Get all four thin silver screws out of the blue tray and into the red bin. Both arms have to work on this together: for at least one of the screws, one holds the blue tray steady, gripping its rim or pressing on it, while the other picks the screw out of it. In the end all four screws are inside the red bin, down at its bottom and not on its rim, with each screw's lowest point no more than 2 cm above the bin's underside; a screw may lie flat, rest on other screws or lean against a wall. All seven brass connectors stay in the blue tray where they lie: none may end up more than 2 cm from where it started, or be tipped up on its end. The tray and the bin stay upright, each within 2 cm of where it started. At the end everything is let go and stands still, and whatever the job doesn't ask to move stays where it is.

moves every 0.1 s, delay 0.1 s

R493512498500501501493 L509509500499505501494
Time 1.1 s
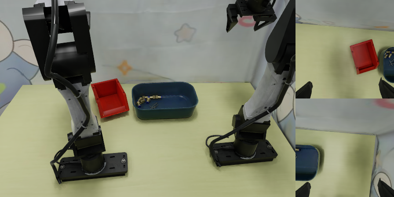C537 R577567432496589545599499511092 L439567418492588547599502513092

R485525496500501502493 L518517499497510501494
R476538493501502503486 L535532497495520502485
R470542490502504503489 L546537495495526504487
R469545488502506504484 L553541493495531504481
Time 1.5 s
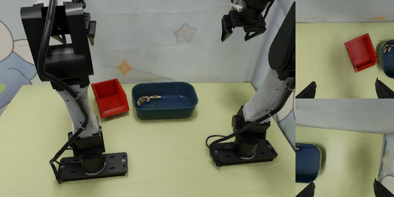C537 R570580430493589545599501513075 L449578418500591541600503495075

R470546488502507504489 L553543494495532505487
R472547489501508504485 L552545494494532505482
R472547489501509504489 L551546493494532504487
R472548490501509504485 L551546494493532504481
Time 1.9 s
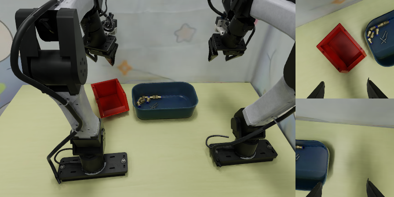C537 R560595427491589545599504512057 L465592417508594533593505463054

R473548490502509504489 L551548494492532504487
R475545491502509504486 L552550495491532504482
R477542491502509504491 L551550494491531504487
R483530494502509503493 L544543494493528503484
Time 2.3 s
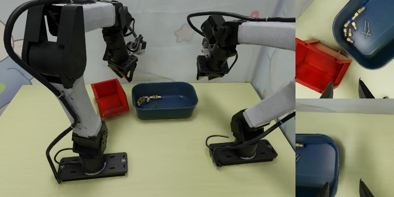C537 R549612424489588546599507510037 L482608416513597521574504433030

R490522496501508502500 L538537493494524502490
R496511500501507501500 L526525494495517501495
R499504501501505501500 L519517495496512500500
R499500502502503501500 L512509496498507499500
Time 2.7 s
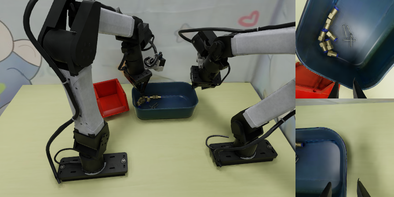C537 R546620422490588546600509504033 L493620415513599510555502417018

R499499502 L509504497499505498500
R499500502 L506502497499503498500
R499499502 L505502497499502498500
L505502497
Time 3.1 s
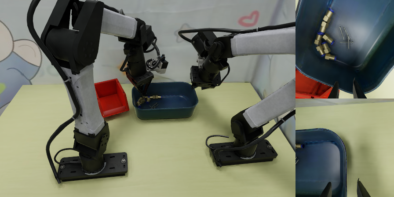C537 R545620422490588547600509503033 L494621415513599510553502415018

L505502497
L504502497
L503502498
L502501499
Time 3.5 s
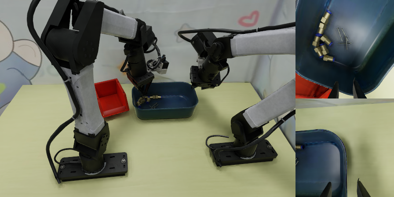C537 R545620422491587548600509502033 L495621415514599510552501415018

hold
hold
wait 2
R499509500 L507513505498498504500
R499518499 L514525509495496507500
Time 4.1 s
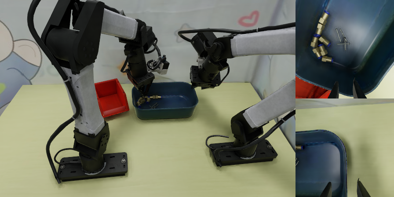C537 R545620423490587549599510503033 L496622415515599509551500414018

R500526497498501499493 L514535510495494508500
R501529496497501498493 L511532514499492507500
R501528497497501498494 L505524513502493504500
R501525497 L500522508502494503500
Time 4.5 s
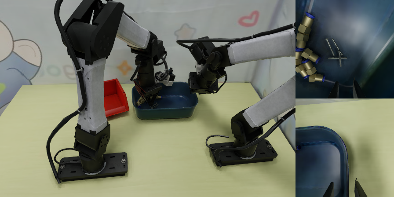C537 R544627423490586549599510503026 L501634416508600502552497415018

R502517498498501499493 L496514504502495503500
R502510498498501499494 L494508500500496504500
R502504499 L495502501501497503500
R501503500 L496500502501497502500
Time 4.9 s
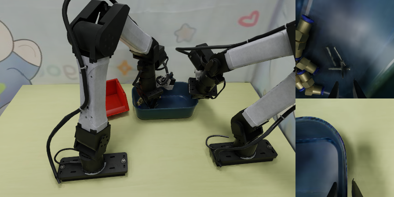C537 R545631422490587549599510502018 L501639417507600503554499416018

R501503500 L496500502501497502500
R501503500 L496500502501497502500
R501502500499500499493 L497500501
R501501500500500500493 L498500501
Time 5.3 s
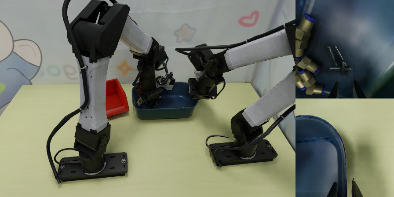C537 R545632422491587548600509502016 L501639417506600504555500417018

hold
hold
hold
hold
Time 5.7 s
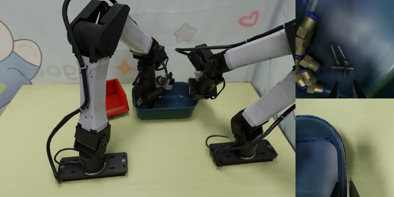C537 R545632422491587548600509502012 L501639417505600504556500417018

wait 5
R499499500500500500488 L500504500
R499499500500500500488 L500508500
L500511499
R502500501 L499514498
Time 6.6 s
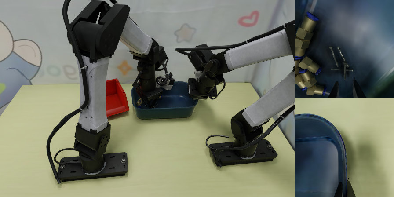C537 R544632422490587548599511502004 L501640418506600505556501417018

R502500501 L499510498
L499506499
L500502500
hold
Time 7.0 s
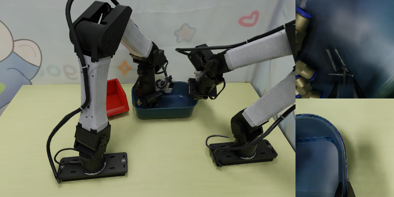C537 R544632422490587548599511502004 L500643417505600504556501417018

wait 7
L501501500500501500482
L501501500500501500482
hold
hold
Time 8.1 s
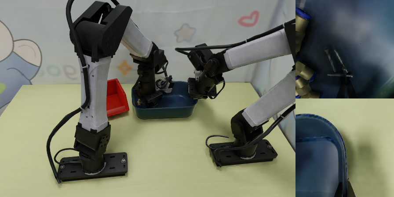C537 R544632422490587548599511502004 L501643417505600505556501417002

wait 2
L504483507502500498499
L507465515506500496499
L504445517507500496499
L499430517508500495499
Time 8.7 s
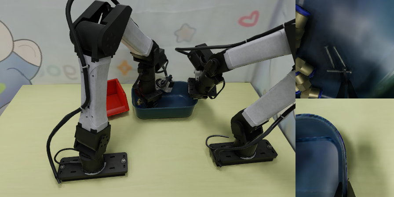C537 R544632422490587548599511502004 L500640417504600503556500417002

L489426518510496495499
L481431521511490494499
L472455513509479496499
L469476506506470497499
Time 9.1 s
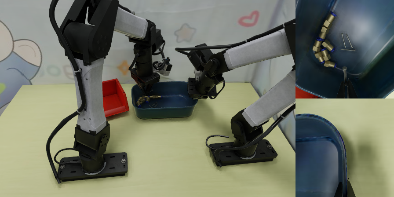C537 R544632422490587548599511502004 L497624420506600506560501420002

L466485504506463497499
L463489504506458498499
L463488509508456498499
L463486511510456497499
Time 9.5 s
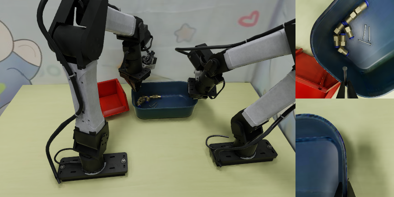C537 R544632422490587548599511502004 L487622421504599510582502443002

L461487510509455497499
L461487509509455498499
L462488510509455498499
L462488510510455498499
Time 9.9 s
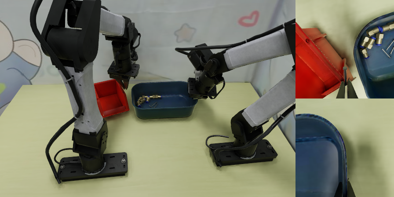C537 R544632422490587548599511502004 L477621424500599517598503482002

L464492508510455498499
L467496506509455499499
L469511505507465499499
L469524505505475500499
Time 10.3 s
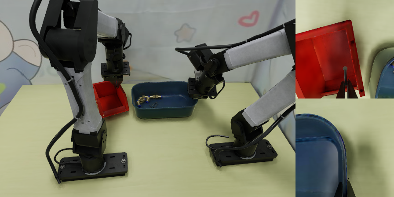C537 R544632422490587548599510502004 L467623427493597523596501527002

L474534501502485501499
L481539497499491501499
L488532496499494501499
L491523496500495501499
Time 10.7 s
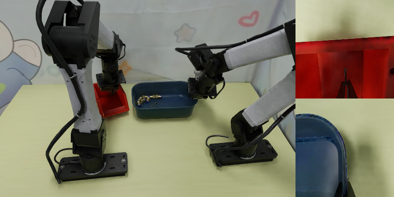C537 R544632422490587548599510502004 L462636428491597523593501536002

L492510498501496501499
L492502499501496501499
L493498500501496501499
L493497500501496501499
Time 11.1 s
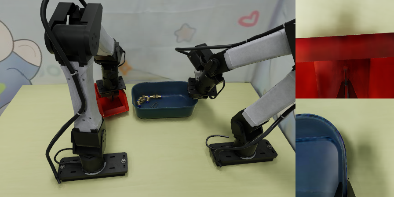C537 R544632422490587548599510502004 L462639427490597523593501536002

L493497500501496501499
L492497501502496501499
L493497501502497501499
L495497500
L498496501
L499496501
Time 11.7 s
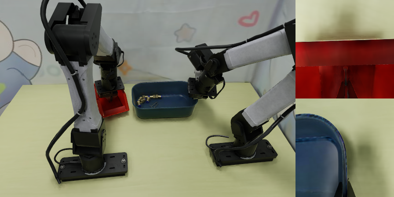C537 R544632422490587548599510502004 L461640427489597522592502539002

L500496502
L500496502
L500496501
L500498501
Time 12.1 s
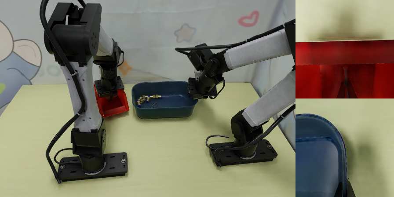C537 R544632422490587548599510502004 L460639427489597523592501539002

hold
hold
hold
L500500500499500500514
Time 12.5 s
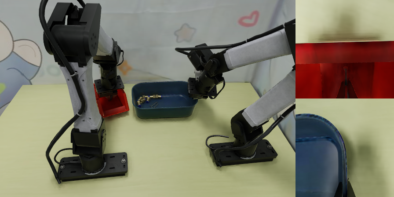C537 R544632422490587548599510502004 L460639428489596524592501539002

L500500500499500500509
L501500500499500500505
hold
hold
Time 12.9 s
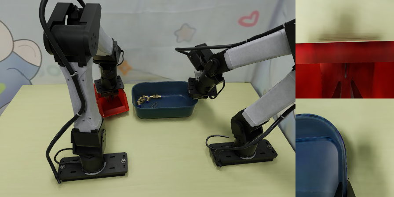C537 R544632422490587548599510502004 L460639427489596524592501539011

hold
hold
L503473510504500499500
L505446518508500499500
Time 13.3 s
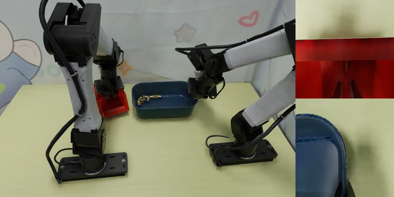C537 R544632422490587548599510502004 L460639426489597522592502539011

L512429520510503499500
L519424515510505499500
L532451506505517499500
L542476503502527500500
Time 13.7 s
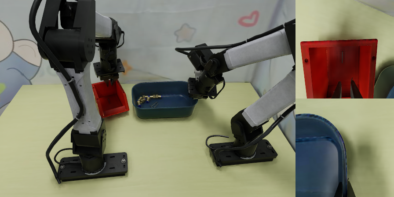C537 R544632422490587548599510502004 L463619429490596526593500537011

L550496498498535501500
L555503496496540501500
L558504496496542500500
L558506495496543500500
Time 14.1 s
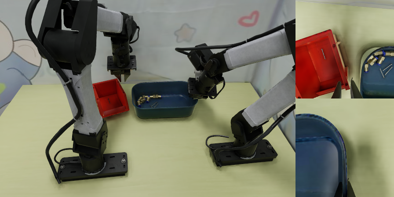C537 R544632422490587548599510502004 L477616429496596528600502506011

L558506494496543500500
L557506495496543500500
L552516492495537501500
L547526489494531501500
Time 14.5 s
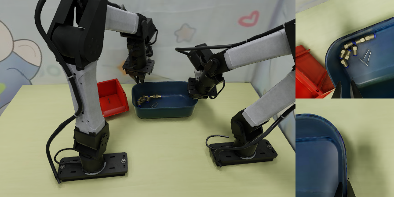C537 R544632422490587548599510502004 L496619427506597522592503462011

L536532487495521501500
L527534488495512500500
L515526488496507500500
L507520488495504501500
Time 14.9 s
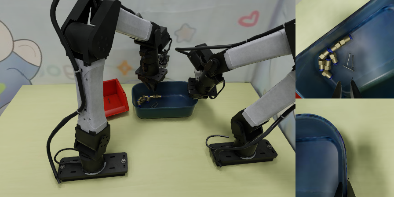C537 R544632422490587548599510502004 L504625425508598519586503449011

L505513491496503500500
L505510493497503500500
L505510493496503500500
L505510493496503500500
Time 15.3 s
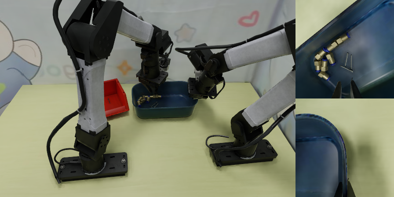C537 R544632422490587548599510502004 L505627424508598518585503448011

L504509494497503499500
L502505495
L501502497
hold
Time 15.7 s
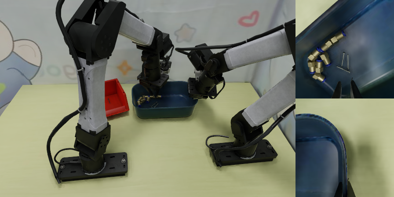C537 R544632422490587548599510502004 L506630423509599515584501446011

hold
hold
hold
L502512499500499500500
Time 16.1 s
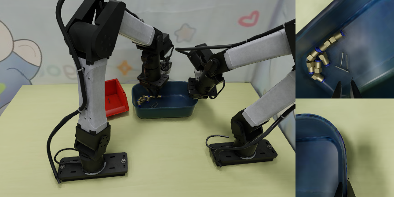C537 R544632422490587548599510502004 L506630423509599515584500445011

L504525499500497500500
L501534496499497501500
L497536494498497502500
L496527496499497502500
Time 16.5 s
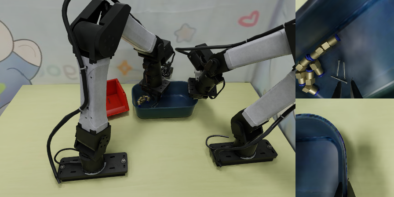C537 R544632422490587548599510502004 L508637423510598516583500445011

L497521498499497501500
L497511499500497501500
L497506500500497501500
L497505499499497501500
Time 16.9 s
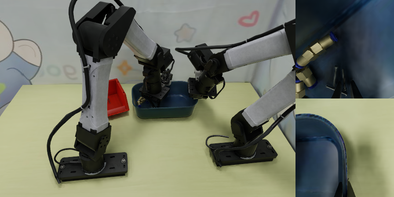C537 R544632422490587548599510502004 L507643422510598515583500445011

L496505499499497501500
L497505499499497501500
L497505499499497501500
L497505499499497501500
L497505499
L497505498
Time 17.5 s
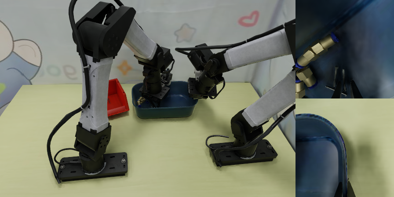C537 R544632422490587548599510502004 L508643422510598516584500446011

L496505498
L497504498
L497505498
L497505498
L497504498499499502489
L497504498499499502489
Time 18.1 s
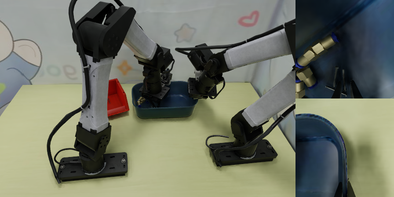C537 R544632422490587548599510502004 L507643422509598516585501447007

L499504497
L499505496
L499504496
L510480511505500496498
L520456525511500491498
L512445518508500494498
L502436510504501497498
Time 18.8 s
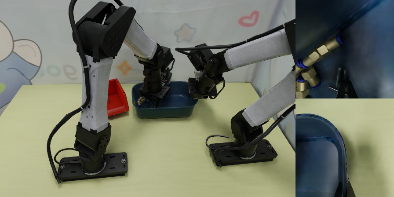C537 R544632422490587548599510502004 L508640424509598517585501447002

L489428508505499497498
L483422515508497495498
L468439516510486495498
L455460512509477496498
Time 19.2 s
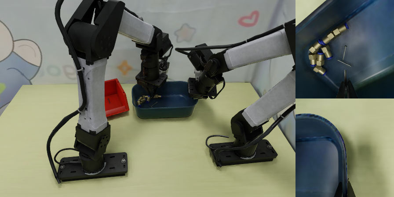C537 R544632422490587548599510502004 L501625423507599514588501452002

L444475509508469498498
L437483507506465499498
L436482510508463500498
L436480511510463500498
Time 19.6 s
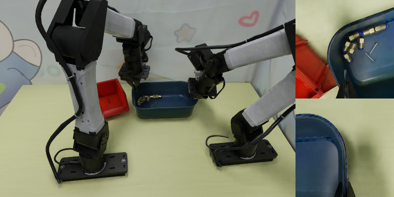C537 R544632422490587548599510502004 L483623424502598517599500484002

L441484512510463500498
L446488511510464500498
L459508509507475501498
L469524507505485502498
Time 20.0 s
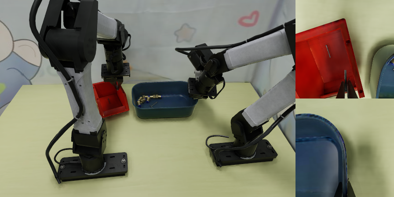C537 R544632422490587548599510502004 L468624427496598522599500517002

L480530504503493502498
L486531501500496502498
L490523501501498502498
L492515503502498502498
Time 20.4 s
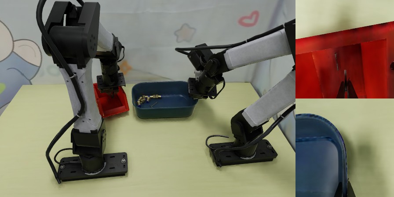C537 R544632422490587548599510502004 L464636427494597523597500525002

L493504504502499502498
L493497504502499502498
L493492505503499502498
L493491506504499502498
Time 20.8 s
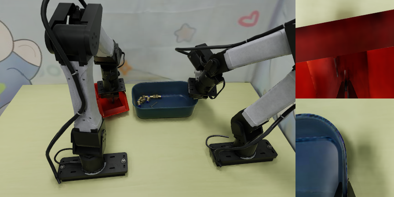C537 R544632422490587548599510502004 L464641427494597522597500525002

L493491506504499502498
L493491506503499502498
L494491506503499502498
L496491506503500501498
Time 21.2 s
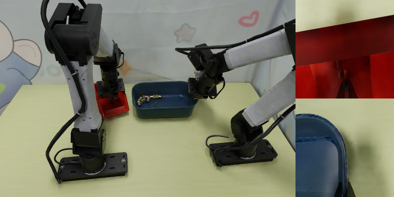C537 R544632422490587548599510502004 L463641427493597522597501526002

L498491506503500501498
L499491505503500500498
L500492505
L501494504
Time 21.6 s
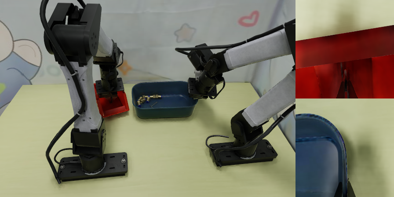C537 R544632422490587548599510502004 L462640427492597523596501527002

L501496503
L501498502
L501499502
hold
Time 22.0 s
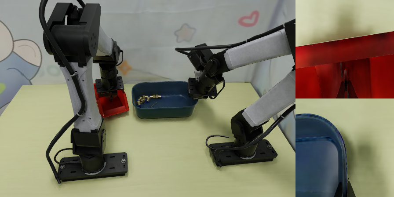C537 R544632422490587548599510502004 L462639428492597524596501527002

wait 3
L501500500500501500514
L500500500500501500508
hold
hold
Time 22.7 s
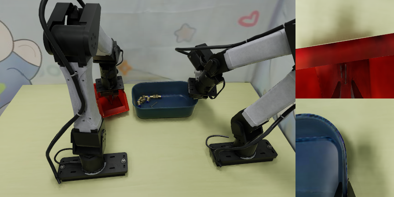C537 R544632422490587548599510502004 L462639428492597525597501526010

hold
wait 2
L502473508504500500500
L505446515507500499500
L512431516509502499500
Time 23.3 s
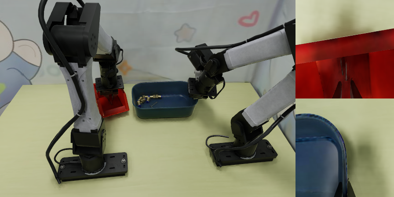C537 R544632422490587548599510502004 L462635428492597524597501526010

L519431511507505499500
L529463501501516500507
L538489500497526501507
L545505496495534503500
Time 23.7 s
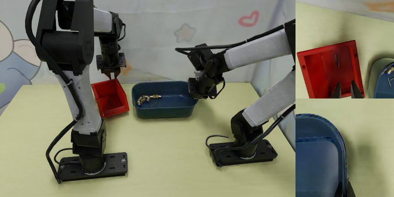C537 R544632422490587548599510502004 L467615432495595531598499518014

L550510496494539503500
L552512495493540503500
L551513495493541503500
L551513495494541502500
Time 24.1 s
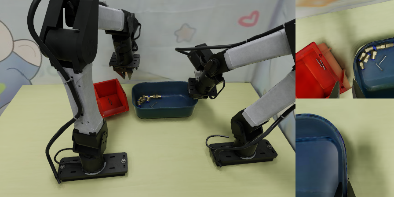C537 R544632422490587548599510502004 L481615431503596528598503480016

L550514494494542502500
L546523490493536502500
L543532487492531503500
L534538486492520503500
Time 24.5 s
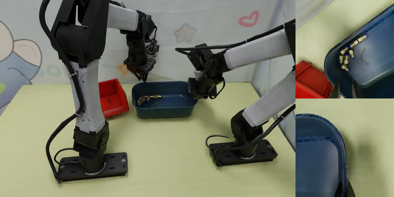C537 R544632422490587548599510502004 L496618430511597521583503444016

L527540487493511502500
L515530489495505501500
L506525487494502502500
L502521487493501502500
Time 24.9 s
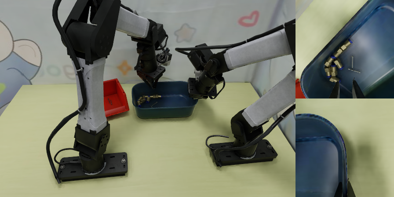C537 R544632422490587548599510502004 L504624429512597519575503434016

L502520488494501502500
L502519489494501502500
L502519488494501502500
L501516490495500501500
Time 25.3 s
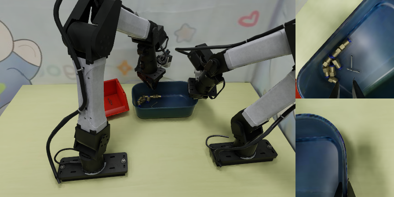C537 R544632422490587548599510502004 L504625428512598517574503433016

L501509494497500500500
L501503498
hold
hold
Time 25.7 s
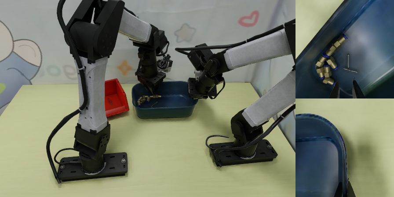C537 R544632422490587548599510502004 L504628426511598514574501433016

hold
hold
hold
L504513500
L508525501
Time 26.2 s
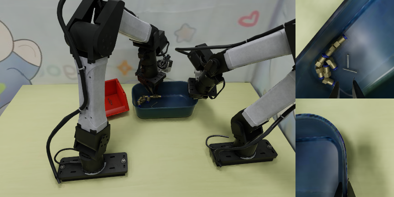C537 R544632422490587548599510502004 L504629426512598514574501433016

L505534497
L500535495
L497527496
L498520498
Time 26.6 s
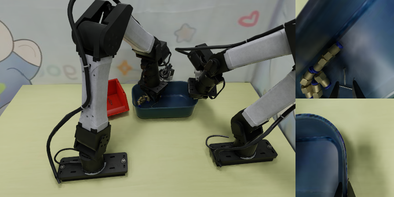C537 R544632422490587548599510502004 L506640426512598514574500433016

L499511500
L499504500
L498503499
L498503499
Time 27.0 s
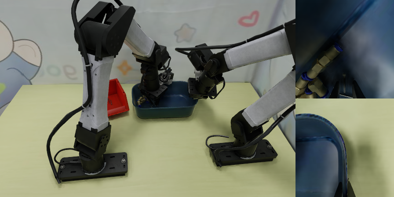C537 R544632422490587548599510502004 L506643426512598514574500433016

L498503499
L498503499
L498503499
L498503499
L498503499
L498503499
L498503499
L498503499
L498503499
L498503499499500501484
L498503499499500501484
L499503497
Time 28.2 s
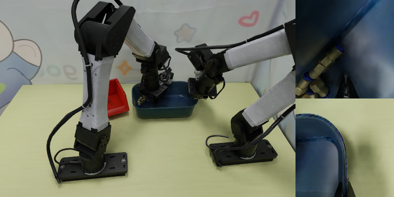C537 R544632422490587548599510502004 L506643427511598515574502433002

L499502497
L499502497
L499502497
L508477511505500496499
L517452526512500492499
L509439519508500494499
L500429510505500497499
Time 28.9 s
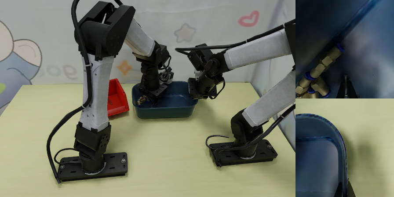C537 R544632422490587548599510502004 L506641427511598514574501433002

L488424508506496496499
L482424512509493495499
L471444511508481495499
L465464504506472497499
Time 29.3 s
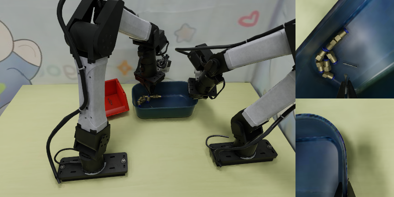C537 R544632422490587548599510502004 L501626425509599511577500437002

L459476502505464498499
L455482500505460499499
L452481502506458499499
L452480504507458499499
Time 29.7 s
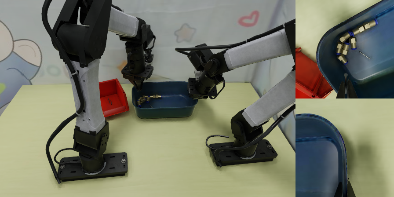C537 R544632422490587548599510502004 L490623424505599513594500465002

L452480504507458500499
L452481503507458500499
L456485502507458501499
L459488502507458501499
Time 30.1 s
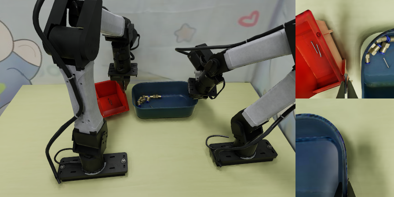C537 R544632422490587548599510502004 L476622424499599515600500506002

L465506502505469501499
L468521503504479501499
L477528502503488502499
L485531501502494502499
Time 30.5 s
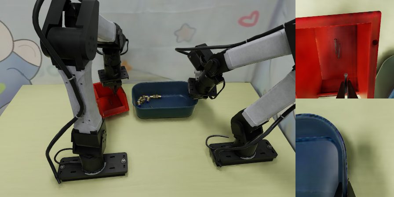C537 R544632422490587548599510502004 L466629424494599516594500535002

L490525502502497502499
L491517502502497502499
L492505504503498502499
L493497505503498502499
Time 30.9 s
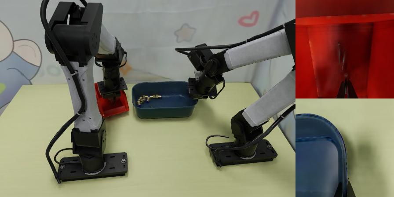C537 R544632422490587548599510502004 L465640423493599515593501537002

L493492506503498502499
L493491507503498502499
L493491507504498502499
L493491507504498502499
L495491507504498501499
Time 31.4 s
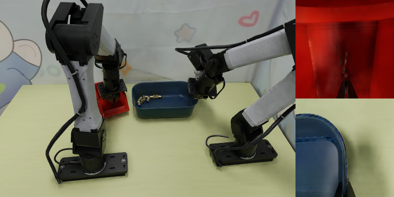C537 R544632422490587548599510502004 L464641422493599514593501538002

L497491506503499501499
L499491506503499500499
L500491506503500500499
L500492506503500500499
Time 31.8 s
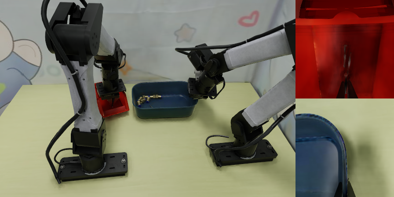C537 R544632422490587548599510502004 L463640423491598515592502539002

L500494505
L500497503
hold
hold
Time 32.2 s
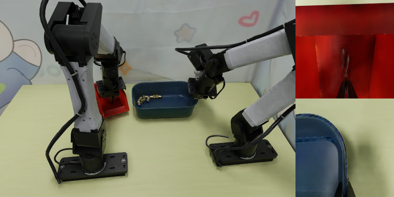C537 R544632422490587548599510502004 L463639424491598517592502539002

hold
hold
L500500500500500500514
L500500500500500500508
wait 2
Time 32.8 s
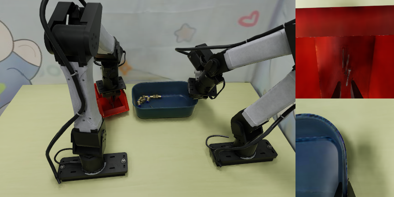C537 R544632422490587548599510502004 L463639424491598517592501539010

hold
hold
hold
L502475508504500499500
L505450516507500499500
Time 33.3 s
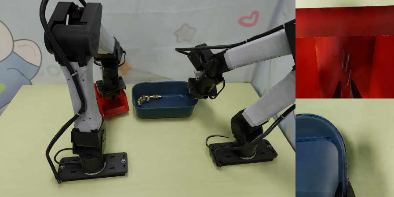C537 R544632422490587548599510502004 L463638424491598516592502539010

L513433516509500498500
L520432510508499498500
L543463501502497498507
L564491498499494498507
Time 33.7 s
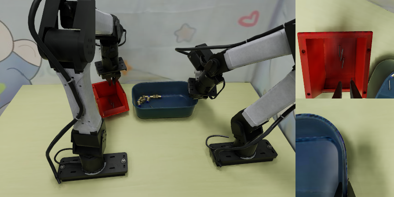C537 R544632422490587548599510502004 L466617427492597523592498540011

L576510495496491498500
L576519493495487498500
L563529492495487500500
L551537490495488501500
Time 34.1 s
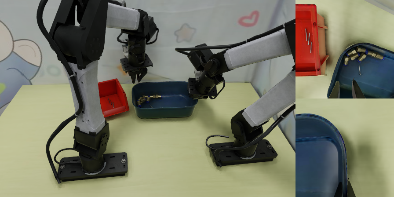C537 R544632422490587548599510502004 L491616426494598521591497541016

L531542489495490503500
L519541490496493503500
L508530491497495503500
L500524489495498504500
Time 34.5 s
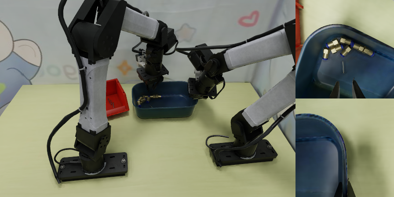C537 R544632422490587548599510502004 L502625425493598519587497549016

L498520489495499504500
L498519490495500504500
L498519490495501504500
L498519490495501504500
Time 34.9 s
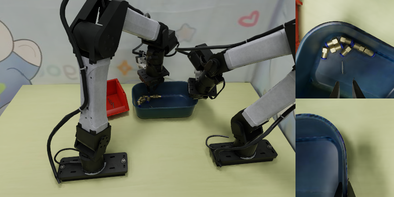C537 R544632422490587548599510502004 L503626424492598518586498551016

L498515491496501503500
L499508495
L500503499
hold
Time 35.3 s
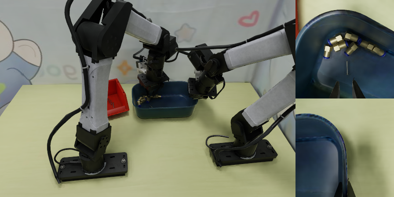C537 R544632422490587548599510502004 L502630422490598515587501550016

hold
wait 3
L503512497500499500500
L505523495500498500500
L502530493
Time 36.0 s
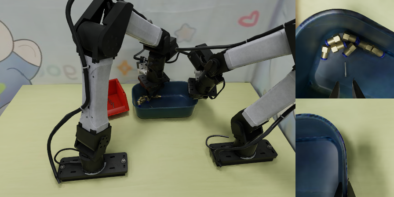C537 R544632422490587548599510502004 L503632423490598516587500550016

L499530493
L498523496
L498518498
L499509499
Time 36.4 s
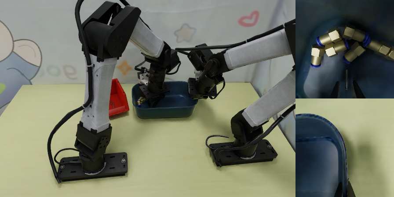C537 R544632422490587548599510502004 L503642421490598515586501551016

L499504500
L499503499
L499503499
L499503499
L499503499
L499503499
L499503499
L499503499
L499503499
L499503499
L499503499
L499503499
L499503499500500500484
L499503499500500500484
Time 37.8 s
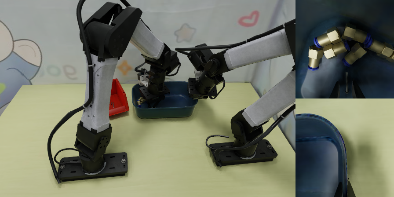C537 R544632422490587548599510502004 L503643421489598515586501551010

L499503498
L500503498
L500503498
L500503498
L511480511505500495499
L521458524511500490499
L514447518508500493499
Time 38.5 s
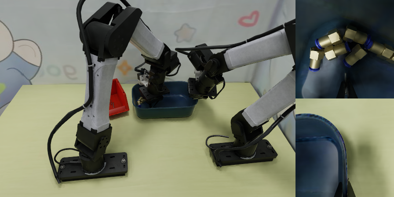C537 R544632422490587548599510502004 L503642421489598516586501551002

L504437509503500496499
L493428505503500496499
L488424509506501495499
L466440509506504495499
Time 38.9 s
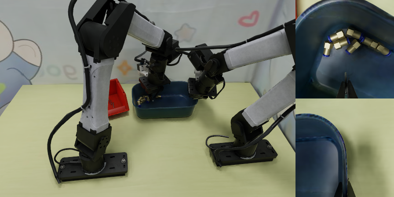C537 R544632422490587548599510502004 L502630421487598514585504552002

L444460507504507497499
L430476504503510499499
L427485501501514500499
L435492503502516500499
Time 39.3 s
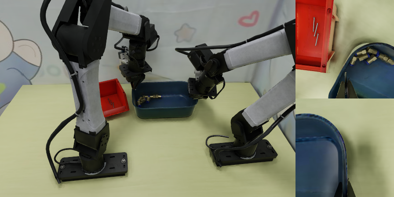C537 R544632422490587548599510502004 L483620423488598515585502553002

L442497506504517499499
L461516503502515499499
L477531500500512499499
L492533498499510499499
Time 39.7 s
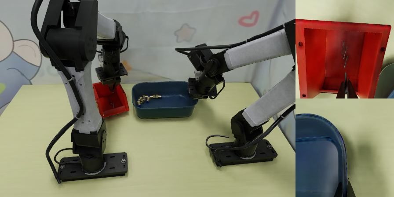C537 R544632422490587548599510502004 L464626424489598518589502546002

L496532497498507499499
L498524499499505499499
L498517500500503498499
L499506501
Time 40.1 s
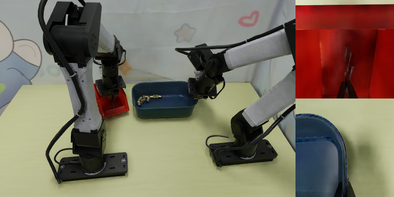C537 R544632422490587548599510502004 L462639423490598517591503541002

hold
L500495503
L500494504
L500494504
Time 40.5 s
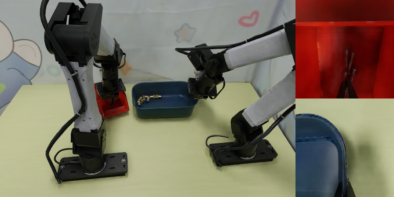C537 R544632422490587548599510502004 L462640423490598516591503541002

L500494504
L500494504
L500494504
L500494504
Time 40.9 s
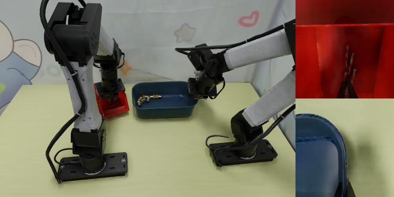C537 R544632422490587548599510502004 L462640423491598515592502539002

L500495504
L500495504
L500495504
L500495504
L500496503
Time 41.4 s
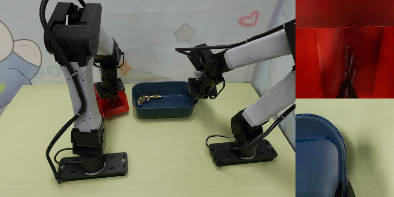C537 R544632422490587548599510502004 L462640423492598516592501539002

L500498502
hold
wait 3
R500500500500500500528 L500500499500500500514
R500500500500500500528 L500500499500500500508
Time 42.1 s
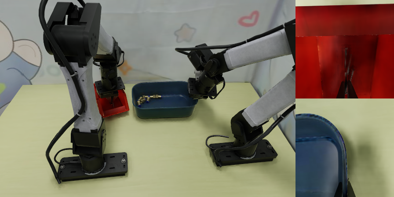C537 R545632422492587548600509502009 L462639424492598517592501539004

R496499500500500503518
R492498500500501506500
R491498499499501507500
R492498499499501506500
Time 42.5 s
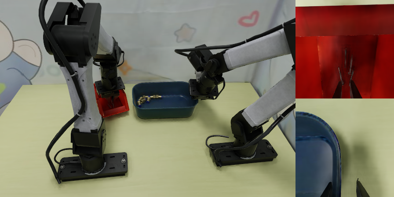C537 R547632422495587548600504503031 L462639424492598517592501539010

R492498499499501506500
R494498500500501505500 L501477507503500500500
R495498501501500504500 L502452515507500500500
R494476506504500504500 L503434516509500500500
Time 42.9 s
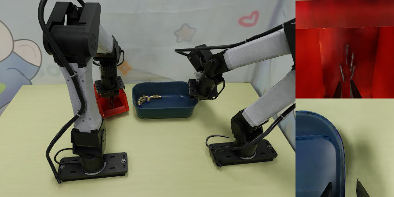C537 R545632422492588548600508502031 L462635423492598516592501539010

R492455511506500505500 L503430511508500500500
R492443512507500504500 L505449489506500502521
R492439512508500504500 L508466473506500505521
R498452498503500501506 L509478472506499506511
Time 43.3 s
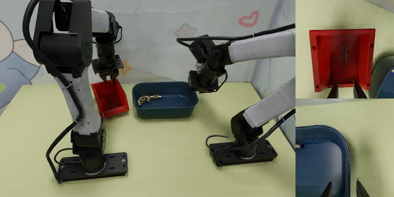C537 R544620422489586550599512502031 L463612422492596525592498538030

R500461489500500499506 L507487477505498506500
R499470488500500499505 L501500486501496505500
R500476491501500499500 L498508491499496504500
R500483498 L497510494498497504500
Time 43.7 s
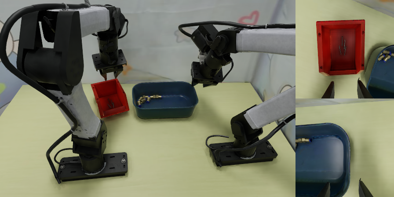C537 R545613417490588546599510502038 L466606418489594532592498538030

R500486503503501499500 L498510495497498503500
R499487505504501499500 L499509496498499503500
R499488505504500499500 L499509496498499502500
R500488505504500498500 L499508496
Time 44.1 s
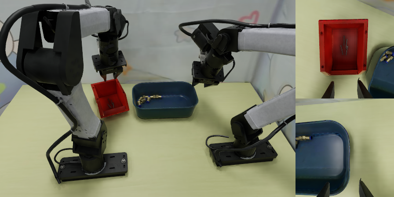C537 R545612416490589545599511502038 L465608417487594530592500539030

R500488505504500498500 L500504499
R500490505503500499500 L500502500
R500495503
R501498501
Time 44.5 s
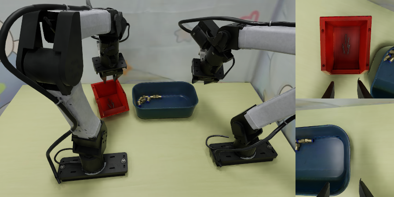C537 R545609417490587548599510502038 L465609416486594530592501540030

hold
hold
hold
hold
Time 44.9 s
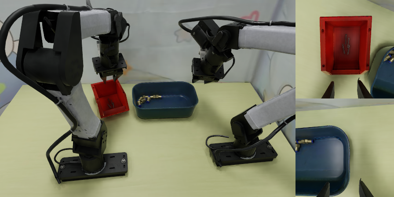C537 R545609417491587548600510502038 L465609416486594530592501540030

hold
hold
hold
hold
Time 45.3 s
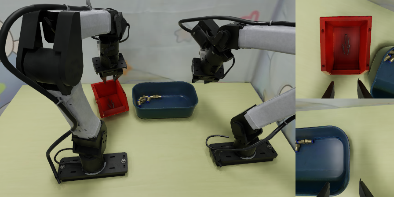C537 R545609417491587548600509502038 L465609416486594530592501540030

hold
hold
hold
hold
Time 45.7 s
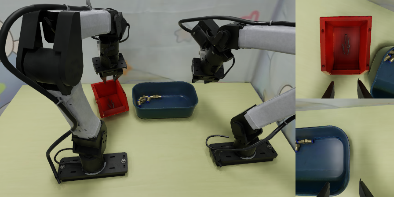C537 R545609417491587548600509502038 L465609416486594530592501540030

hold
hold
hold
hold
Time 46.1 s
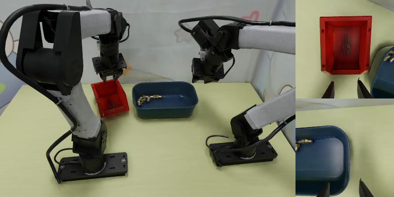C537 R545609417491587548600509502038 L465609416486594530592501540030

done
